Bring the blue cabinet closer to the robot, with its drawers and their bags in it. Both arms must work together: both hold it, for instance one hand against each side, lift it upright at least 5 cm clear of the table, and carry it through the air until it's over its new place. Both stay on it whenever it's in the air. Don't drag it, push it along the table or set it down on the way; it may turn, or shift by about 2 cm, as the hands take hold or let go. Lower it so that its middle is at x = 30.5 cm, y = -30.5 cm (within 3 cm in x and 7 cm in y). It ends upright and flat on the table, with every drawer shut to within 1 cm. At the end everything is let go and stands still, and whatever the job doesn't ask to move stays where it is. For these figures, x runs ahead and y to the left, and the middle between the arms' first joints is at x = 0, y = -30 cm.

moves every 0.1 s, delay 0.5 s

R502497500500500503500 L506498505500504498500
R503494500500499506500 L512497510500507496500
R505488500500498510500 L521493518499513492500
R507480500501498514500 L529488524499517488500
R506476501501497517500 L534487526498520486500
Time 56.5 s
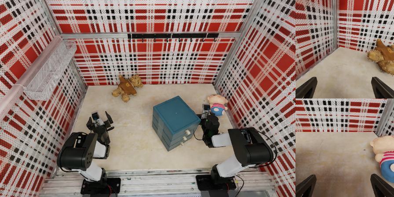C549 R586694386504525597600500496092 L423685372463502593593495537093

R504476502501496518500 L537492525496521485500
R502480501500495519500 L540499522493522484500
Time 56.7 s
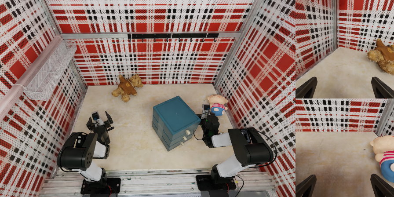C549 R586695386504526596600500496092 L423685373464503593593495536093

R500483499499495519500 L542499520492523484500
R499482498498494520500 L542496517492523483500
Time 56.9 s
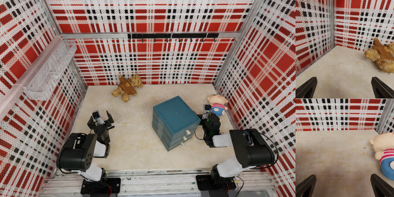C549 R587694385502527596600504496092 L425684375468504595594492532093

R498480498499494520500 L542494515493522483500
R498479497499494520500 L543493512492522482500
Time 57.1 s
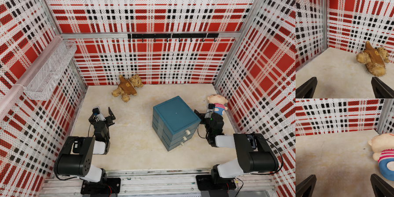C549 R589691385500527596599511497092 L429680379477504597596485524093

R497481496499494519500 L543493509491522482500
R496481495499494519500 L542492507490522482500
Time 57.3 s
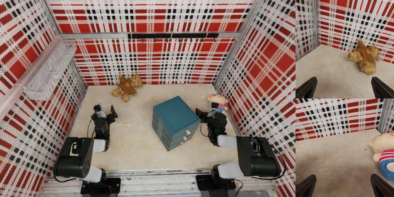C549 R590689385497527596598520498092 L434680382487508599597479515093

R495480495499493519500 L542491505490521482500
R494479495499493519500 L542490502489521481500
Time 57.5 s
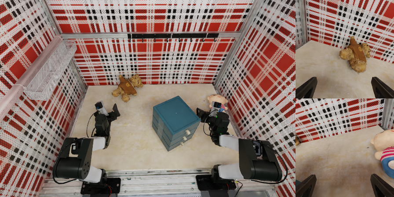C549 R591687384493528596596528499092 L439679385497512599596472506093

R494479494499493519500 L542491500489521481500
R493480493498493519500 L540492498488520481500
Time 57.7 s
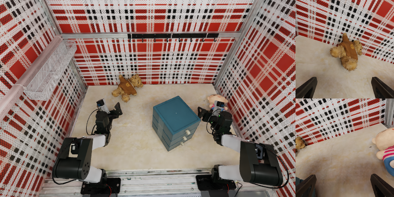C549 R591685384488528595593537501092 L444679387508515599593464498093

R493480492498492519500 L539493497487520482500
R492480492498492519500 L539495495485520482500
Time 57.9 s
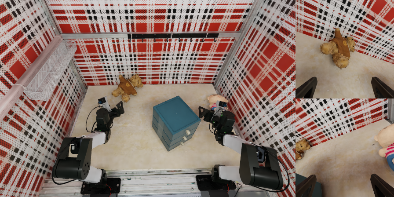C549 R591684383484528595589545502092 L449678389518519597589456492093

R491481491498492519500 L538497494484520482500
R490481490498491519500 L537498491483520483500
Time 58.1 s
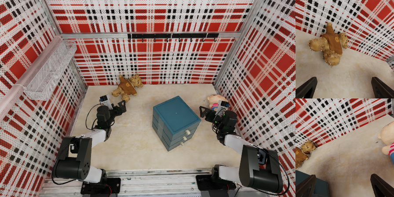C549 R591682382479528594585553503092 L455677390529521594584448486093

R490481489498491518500 L536498489482520483500
R490481488498491518500 L535497487482519483500
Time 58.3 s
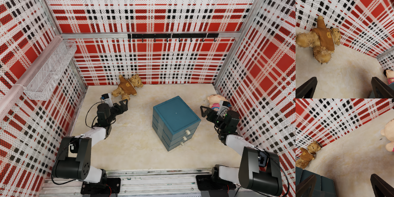C549 R591681381474528593580560504092 L459675390539522590578440481093

R488480488498491518500 L534496486482519483500
R488481487497490518500 L533497484481519483500
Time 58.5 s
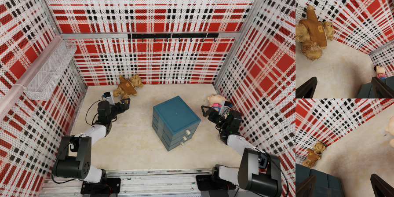C549 R590679379469527591573568505092 L464673390548523585571433479093

R487483486497490517500 L531496483480519484500
R488484485496489517500 L529495481480519484500
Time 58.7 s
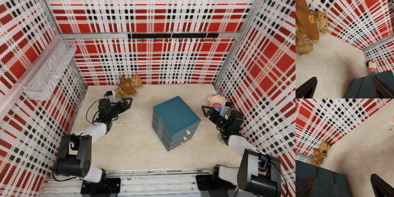C549 R589678377464526590567574505092 L468673389557525578563425478093

R487484484496489517500 L528495480480519484500
R486486483496489517500 L527495478479520485500
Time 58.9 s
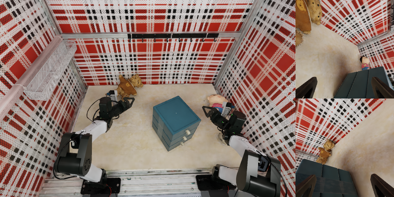C549 R588677376459524588560580506092 L473673388565526572555419479093

R486486483496489516500 L524496479480519486500
R488489486497491512500 L519495482484515489500
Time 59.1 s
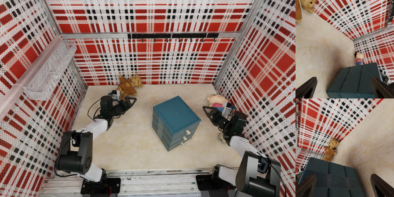C549 R587676374453523586552585506092 L477672386572526564547413483093

R490492487497492510500 L515495483486513490500
R491495487497493509500 L514495485487512491500
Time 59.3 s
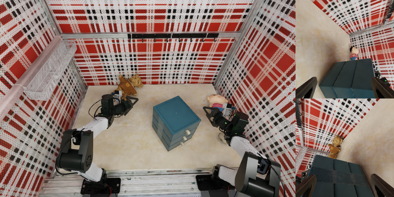C549 R585675372448521583545589506092 L480672384579526556539409487093

R492496487496493509500 L513494487488511492500
R492497487496494508500 L512494488489511493500
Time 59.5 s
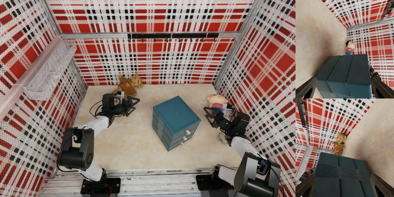C549 R584673370443518580537593505092 L483672382585525547532405493093

R493498490497495506500 L509494490492509494500
R493498490498495506500 L508495490492508495500
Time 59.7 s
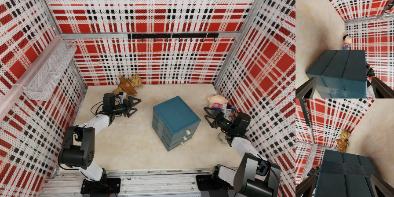C549 R582672368439516577531595505092 L485672380589524540526404498093

R494499489497495506500 L508496490492509495500
R494499489497495506500 L509496490491509495500
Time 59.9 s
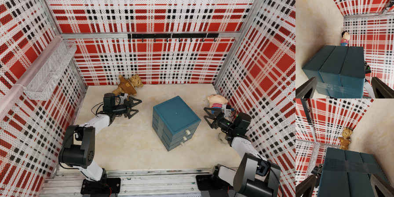C549 R581671367436515575527596504092 L486672378591522535523403503093

R496497492499496505500 L508496492493507495500
R496498493499497503500 L506496494495506496500
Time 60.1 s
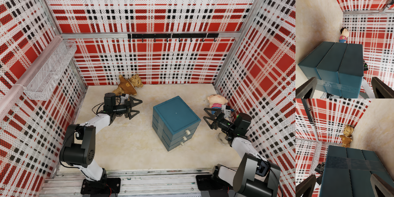C549 R580671366434514573524597503092 L488671377593521530520402506093

R498498495 L504496496497504497500
R499497496 L504497497499504498500
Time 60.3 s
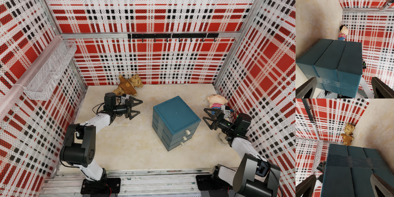C549 R579671365432513572521598502092 L488671376594520527518402509093

R499497497 L503497498499503498500
R499497497 L503497498500503499500
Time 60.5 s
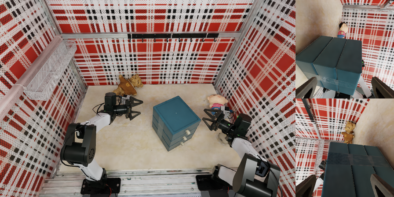C549 R579671364430512570518598501092 L489671375595519524517402512093

R499498498 L503496499
R500499498 L502496499
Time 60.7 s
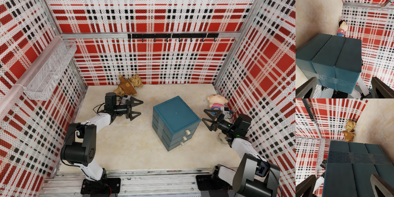C549 R578671363429512569517599500092 L489671375596518522515402514093

L502498499
hold
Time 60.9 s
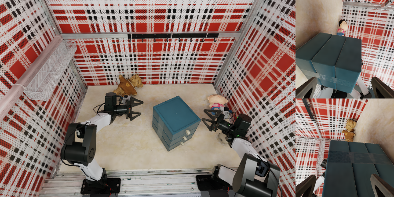C549 R578671363429512569516599500092 L489671374596518522515402515093

hold
hold
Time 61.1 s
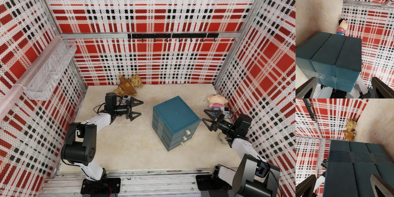C549 R578671363429511569517599501092 L490671374596518521515402515093

hold
hold
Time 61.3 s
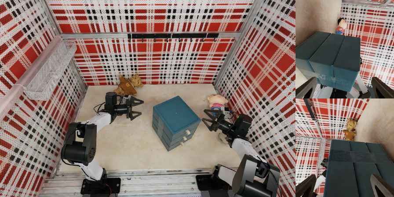C549 R578671362428511569516599501092 L490670374597517520514402514093

hold
hold
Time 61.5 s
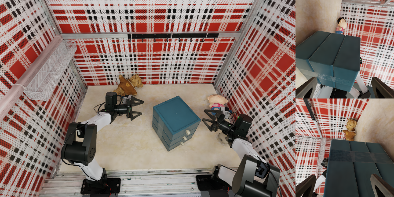C549 R578671362428511569516599501092 L490670374597517519514402514093

R491500499501496500500 L510499498500502500500
R483500497501493500500 L521499495500504500500
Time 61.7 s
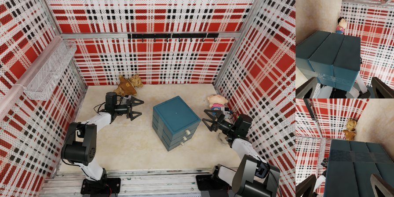C549 R578671362428511569516599501092 L490670374597517519514402515093

R475501495501489500500 L532498488500508500500
R472500494501488500500 L535498485500508500500
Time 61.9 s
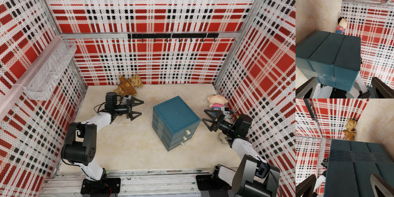C549 R578671362428511569516599501092 L490670374597517519515402515093

R479501496501490499500 L526498489500505500500
R483501497500492499500 L521499491500504500500
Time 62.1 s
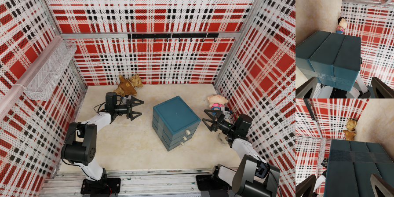C549 R578671362428511569516599501092 L490670374597517519515402514093

R485502498500493500500 L517500493500503500500
R486501499500494500500 L516500494501502500500
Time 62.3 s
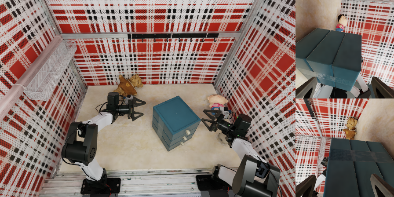C549 R576671362426511567516599501092 L495670372597517515515402514093

R489500500500495500500 L512499496501501500500
R492499501501496500500 L510500498501500500500
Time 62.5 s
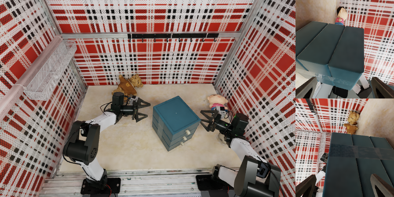C549 R572671361422511562516599503092 L501670369598517508516402513093

R493500502501496500500 L508501499500500500500
R493500502501496500500 L508502499
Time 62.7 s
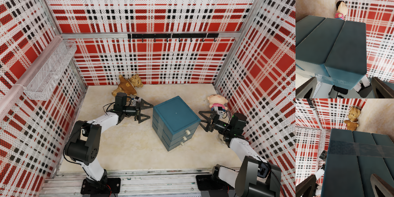C549 R569671360420511559516599503092 L504670366598517505516402512093

R493499502501497499500 L508502499500500500500
R494498502502497499500 L506501500
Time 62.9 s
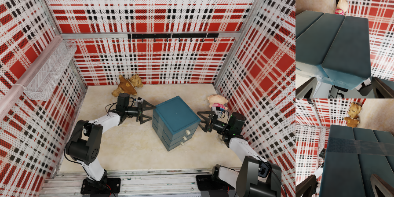C549 R567671359418511557516599503092 L507670364599517502517402512093

R493497501502496500500 L505500500501500500500
R492497499502496500500 L506499499
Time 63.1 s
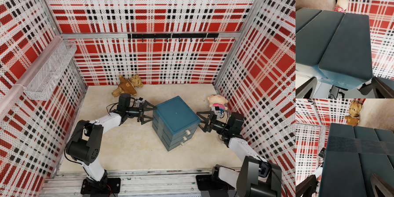C549 R566671359418511555515599503092 L508670363599517500517402511093

R492497499501496500500 L507499499501500500500
R494497500501496500500 L506499499
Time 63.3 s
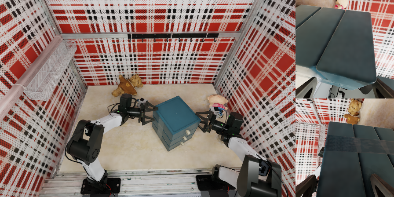C549 R566672359417511554515599502092 L510670362599517499517402511093

R494497500501496501500 L506499499
R495497500501497501500 L505499500
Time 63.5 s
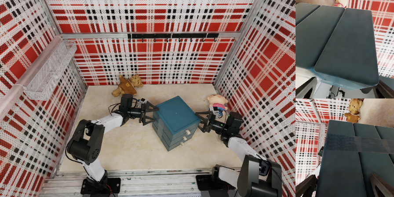C549 R565672359416511553515599503092 L511671362599517498517402511093

R495497500500497501500 L505499500
R495498499500497501500 L505499500
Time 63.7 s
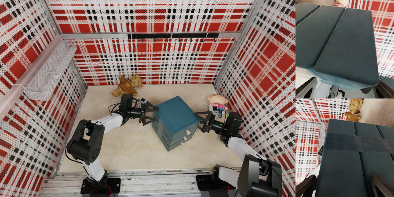C549 R564672358416511553515599503092 L511671362599517498517402511093

R495498499500497501500 L505499500
R495498499500497501500 L504499500
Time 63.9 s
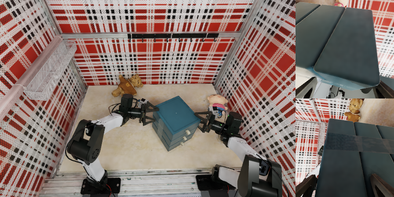C549 R564672358416511553515599504092 L511671362599517498517402511093

R496498498499497501500 L504498501
R496498498499497501500 L504498501
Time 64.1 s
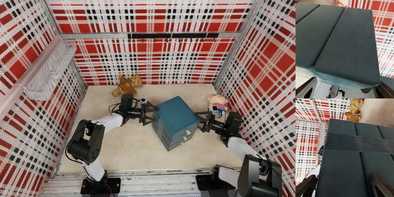C549 R564672359416511552516599504092 L511671362599517498517402511093

R496498497499497501500 L504498501
R497498497 L504498500
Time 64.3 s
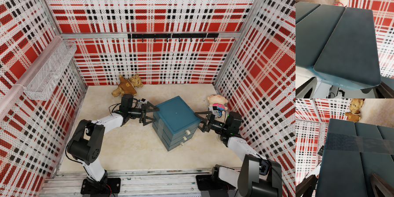C549 R564672359416511552516599505092 L511671362598517498517402511093

R497498497 L503498501
R497498497 L503498500
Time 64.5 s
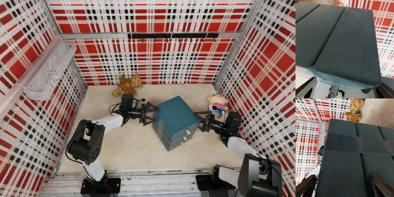C549 R564672359415511552516599505092 L511671362598517498517402512093

R495499494499497502494 L504497499502501499494
R494498491499496502494 L505496497503502499494
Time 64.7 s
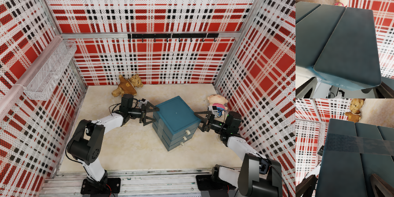C549 R564672359415511552516599505092 L511671362598517498517402512093

R493498488499495502487 L506494495503502498487
R492498486499494503487 L507491494504503498487
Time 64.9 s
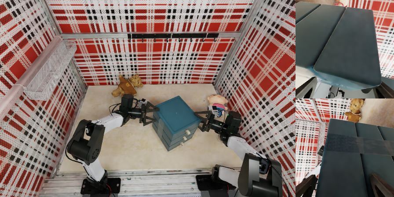C549 R564672359415511552516599505092 L511671362598517498517402512093

R492499486499494503487 L506491494504503498487
R493501487498494503487 L505493495503502499487
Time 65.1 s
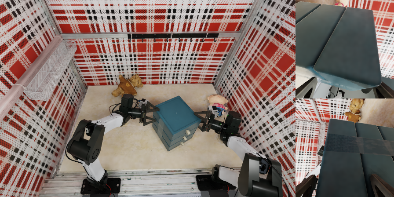C549 R564672359415511552516599505091 L511671362598517498517402512092

R493500488499495502487 L504494495503502499487
R493500488499495502494 L504494495503502499494
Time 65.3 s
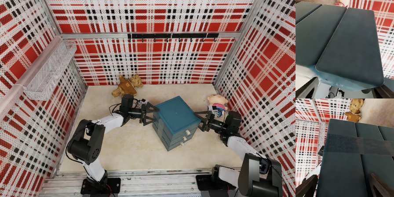C549 R564672359415511552516599504085 L511671362598518497518402513085

R493500488499495502494 L504494495503502499494
R493500488499494502494 L504494495503502499494
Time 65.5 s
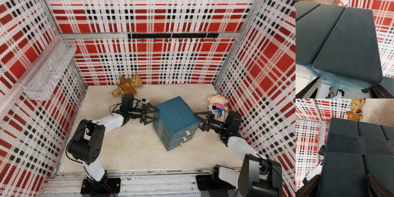C549 R563671359415511551515599505076 L512671361599517497517402512076

R493500488499495502504 L504494495503502499504
R493500488499495503500 L504494495503502499500
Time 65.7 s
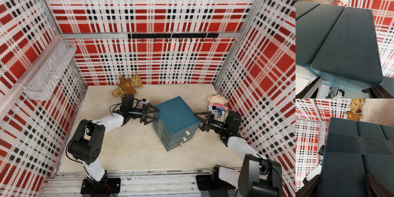C549 R563671359415511551515599504076 L512670361599517497517402512075

R493500488499495503500 L504494495503502499500
R501493499504500499500 L498492502503499499500
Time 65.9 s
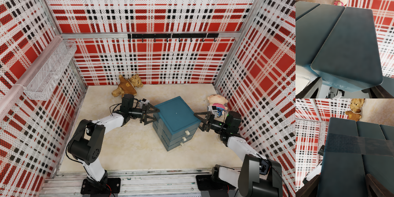C549 R563671359415511551515599504075 L512670361599517497517402512075

R509487510509505496500 L493491508504497499500
R509487509509505496500 L494491508504497499500
R508487509509504496500 L494491507504498499500
R508487509509504496500 L495491506504498499500
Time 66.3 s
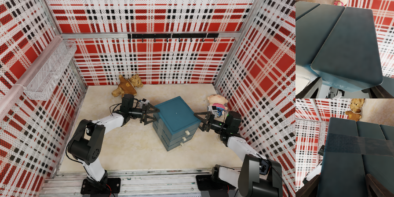C549 R563671359415511551515599504076 L512670361599517497517402512075

R508487509509504496500 L495491506504498499500
R498477498510497498500 L501478497507502496500
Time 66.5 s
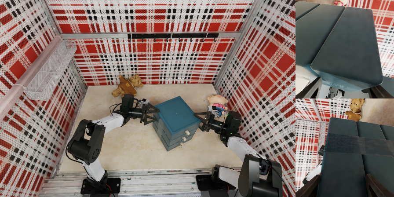C549 R563671359415511551515599504076 L512670361599517497517402512075

R488467486512490500500 L507464488510506494500
R488455485512490500500 L506450486511506494500
R488444485513490500500 L504436486512506493500
R488432485514490499500 L504425485512506493500
R488427485514490499500 L504421485513506493500
R488432483512490499500 L503425483511506493500
R488440482510490500500 L503433482509506494500
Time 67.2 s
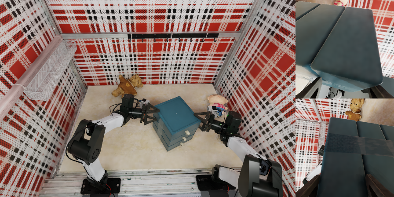C549 R563671358415511552515599504076 L512670361598517497517402512075

R488456482509489500500 L503449482507506494500
R488468482508490500500 L503461483507506494500
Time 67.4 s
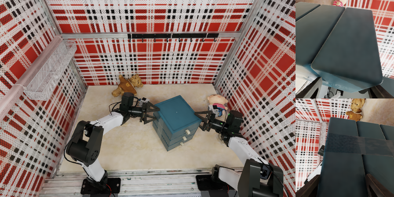C549 R563667358415511552515599504076 L512666361598517497518402512075

R488475482509490500500 L503467483508506494500
R488475483510490500500 L504468483509506494500
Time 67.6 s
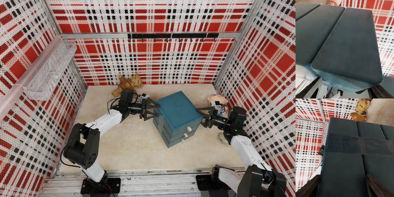C549 R563658359415510552516598507076 L512657361599517497517402509075

R488473484512490500500 L504466484511506493500
R489472484513490500500 L504466484512506493500
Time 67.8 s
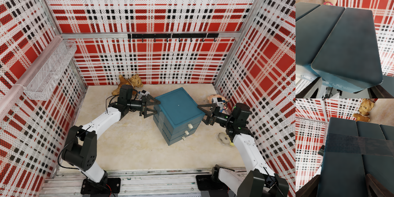C549 R563652359415510552516598508076 L512652361599516498516402508075

R489472484513490499500 L504466485512506493500
R489472484513490499500 L504466484512506493500
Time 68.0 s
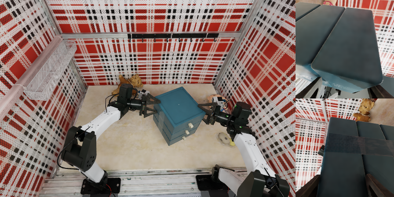C549 R563652358415511552516599506076 L512651361599517497517402510075

R480478490512488500500 L494471483510505493500
R470484496511486501500 L484476481509504494500
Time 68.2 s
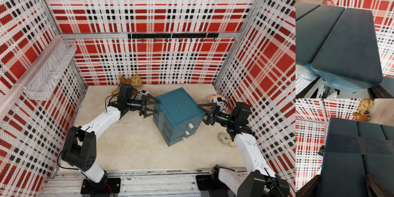C549 R563652358415511552515599504076 L512651361598517497517402512075

R458480500513484501500 L471478480509502494500
R451476500515484501500 L464479478509501494500
R458473497516486501500 L471478477510503494500
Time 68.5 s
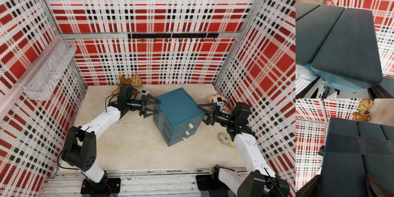C549 R563652358415511552515599504076 L512651361598517497517402512075

R458468497518487502500 L472477476510504493500
R457465499519487502500 L471477476510504493500
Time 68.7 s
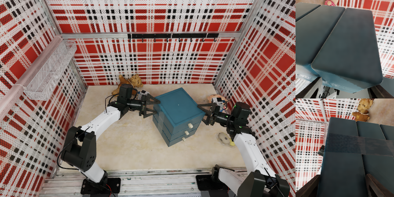C549 R562652359415511551515599503076 L511651361598517498518402513075

R461464499520488502500 L475477475510506493500
R463466498520489503500 L478479475510507492500
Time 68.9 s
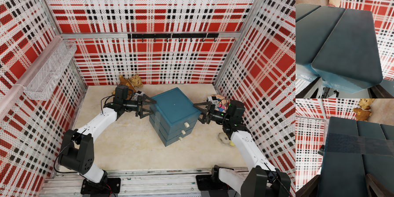C549 R556653360412511547514599503076 L505652361598518503518403515076

R466467499521490504500 L481482474511508492500
R474481498520492504500 L490495477510509491500
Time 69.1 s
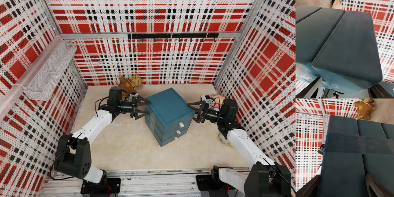C549 R550654361410512542514599503075 L499653361598519507518403516076

R483493495518493504500 L499507481509511492500
R491493493518495504500 L507507484509512492500
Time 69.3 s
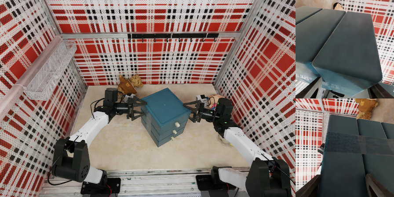C549 R544655362408512539514599503075 L493654361597520512518403517076

R493493493519496504500 L510507484510513492500
R493493494520496504500 L510506485511513491500
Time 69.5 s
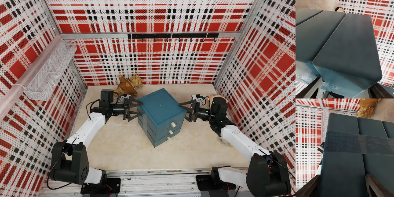C549 R539656363407512535514599504075 L488655360597520515518403517076

R493490494521495504500 L509503484512512491500
R493487495520495504500 L509500484512512491500
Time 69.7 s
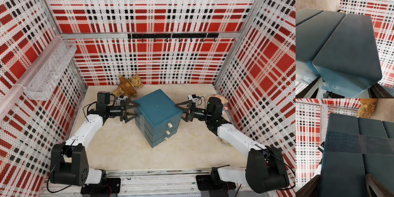C549 R535659363406512533514599504075 L485657360596520517517403518075

R493483495519495504500 L509494485511512492500
R494484495517496504500 L509494485509512492500
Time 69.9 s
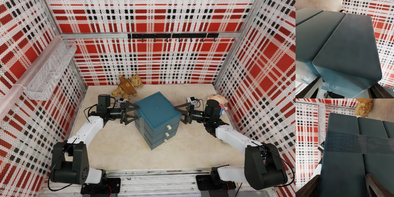C549 R535664363406512533514599502075 L485662360596521517517403519075

R495489494512497503500 L509496484505510493500
R496493494508497502500 L508497483503509494500
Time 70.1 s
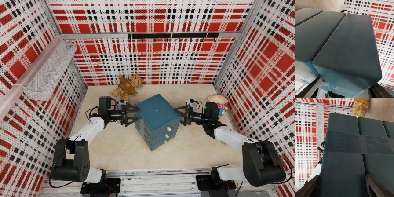C549 R535668363406513533514599502075 L485667360596521516517403520075

R496497494505498501500 L507499484502509495500
R496500494503498501500 L507500484501509495500
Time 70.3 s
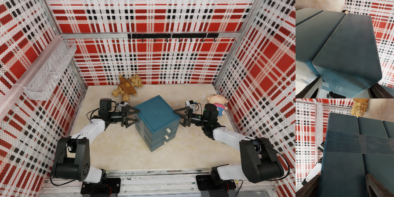C549 R535671363406512533514599505075 L484670360597520517517403517075

R497503494502498501500 L507502484500508496500
R497506495501499500500 L506504484500508496500
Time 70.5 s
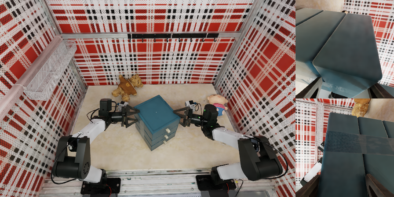C549 R535671363406511534514599507075 L484670360597519517517403515075

R498509495500499500500 L506505484499507496500
R498512495498499500500 L506507485498507496500
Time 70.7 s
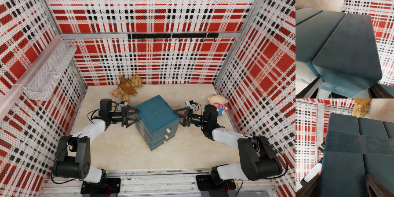C549 R535671363407511534514599507075 L484670360597519517517402515076

R499514495497500499500 L506508485498507497500
R499513495 L506508485498507497500
R499513495 L506508485498507497500
R499513495 L506507485498507497500
R499513495 L506508485498507497500
R498513495 L506508485498507497500
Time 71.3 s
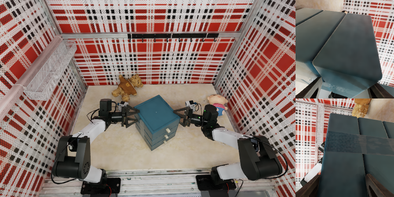C549 R535671364407510534514599507075 L484670360597519517517402515075

R498513495 L506508485498507497500
R499513495 L506508485498507497500
R499513495 L506507485498507497500
R498511494498499500517 L504508489498504498518
R498509494498498500517 L502508494497502500518
R505511496497501500512 L495511493496499500512
R514517499493505499500 L488517493493495502500
R526514502493509499500 L477514489493492502500
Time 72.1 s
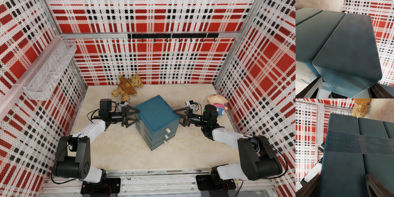C549 R535671364407510534514599507075 L484670360597519517517402515075

R534512503494512499500 L470512486494490502500
R532509504495512499500 L472506487496491501500
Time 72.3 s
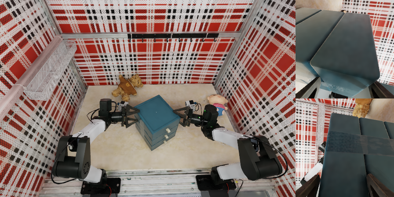C549 R535670363406509534513599510085 L485669360597517516515402512086

R531499504497512499500 L475495487498492501500
R530493505497511499500 L476490486498492500500
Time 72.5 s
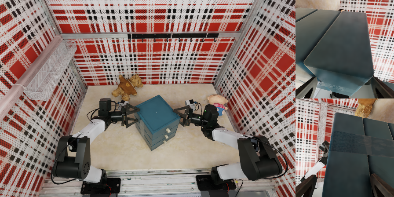C549 R535670363406508534513599511091 L485669360597516515515402511091

R527489505497511499500 L479486486497494500500
R521486505498509499500 L485484488497496500500
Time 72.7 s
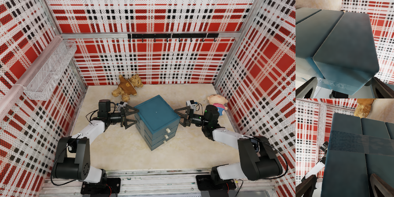C549 R537670363407509535513599509091 L482670359597518518515402514092

R513491505498507499500 L493491490496499499500
R511498505498506499500 L496495492496500499500
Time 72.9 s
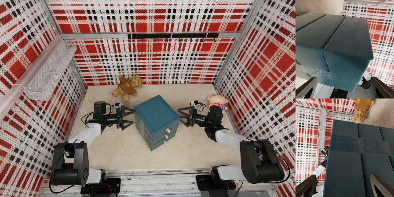C549 R542670364408509539513599508091 L478670358596518523515402514092

R510504506497506499500 L497499492497500499500
R510505506497506499500 L498498493
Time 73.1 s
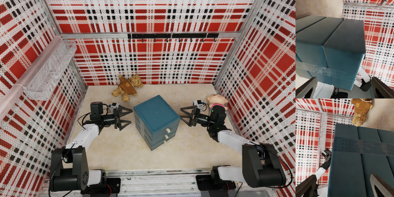C549 R545668364410509542513599507091 L474667357594518528515402513092

R510503506498506499500 L497497494
R510502506499506499500 L497497495
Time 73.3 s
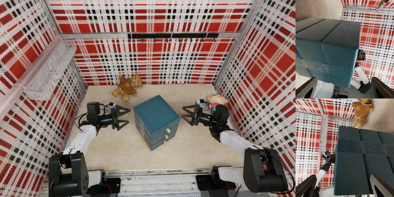C549 R547665364411508544513599507091 L472665356594519530515402514092

R508501506500505499500 L498497496
R505500504501504499500 L500499496
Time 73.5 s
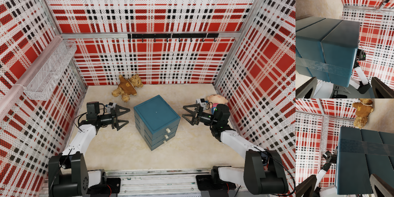C549 R547664364411509544513599507091 L472664356594520530515402515092

R503500503 L500500497
R502500502
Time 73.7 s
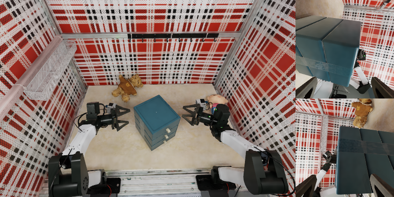C549 R547664364411509544513599506091 L472665356594520529516403516092

R501501501
R501501501
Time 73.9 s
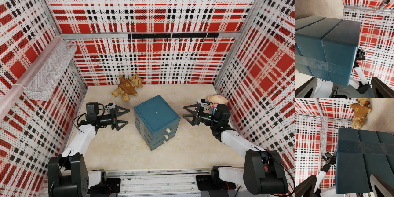C549 R549665364411510545513599504091 L471664355593520530515403516092

hold
hold
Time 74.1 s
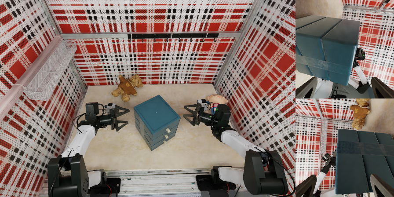C549 R549665365412510547513599504091 L471664355593519530515402516092

hold
hold
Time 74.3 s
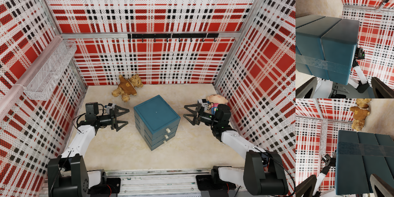C549 R549665365413510548514599504091 L471663355594519530515402516092

hold
hold
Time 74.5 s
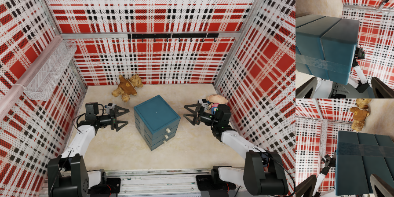C549 R550665365413510548514599504091 L471663354594519529515402516092

hold
hold
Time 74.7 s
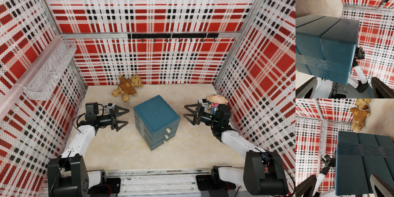C549 R550665365413510548514599505091 L471664354594519529515402516092

hold
hold
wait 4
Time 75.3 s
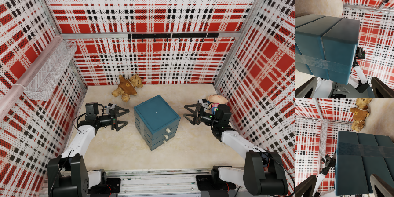C549 R550665365413510548514599505091 L471664354594519529515402517092

hold
hold
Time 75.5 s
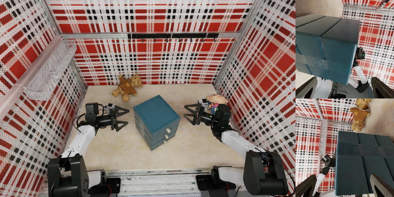C549 R550665365413510548514599505091 L471664354594519529514402517092

hold
hold
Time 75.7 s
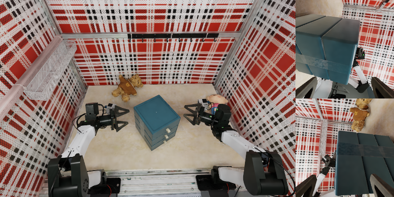C549 R550665365413510548514599505091 L471664354594519529514402517092

hold
hold
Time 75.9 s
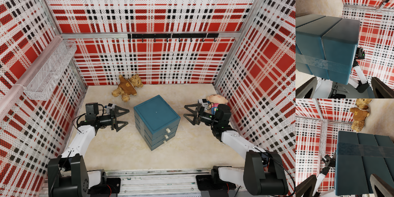C549 R550665365413510548514599505091 L471664354594519529514402517092

hold
hold
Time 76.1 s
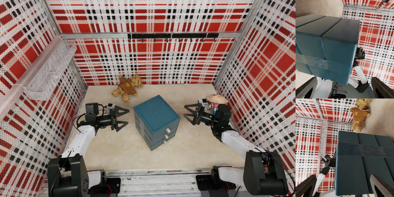C549 R550664366413510548514599505091 L471664354594519529514402517092

done
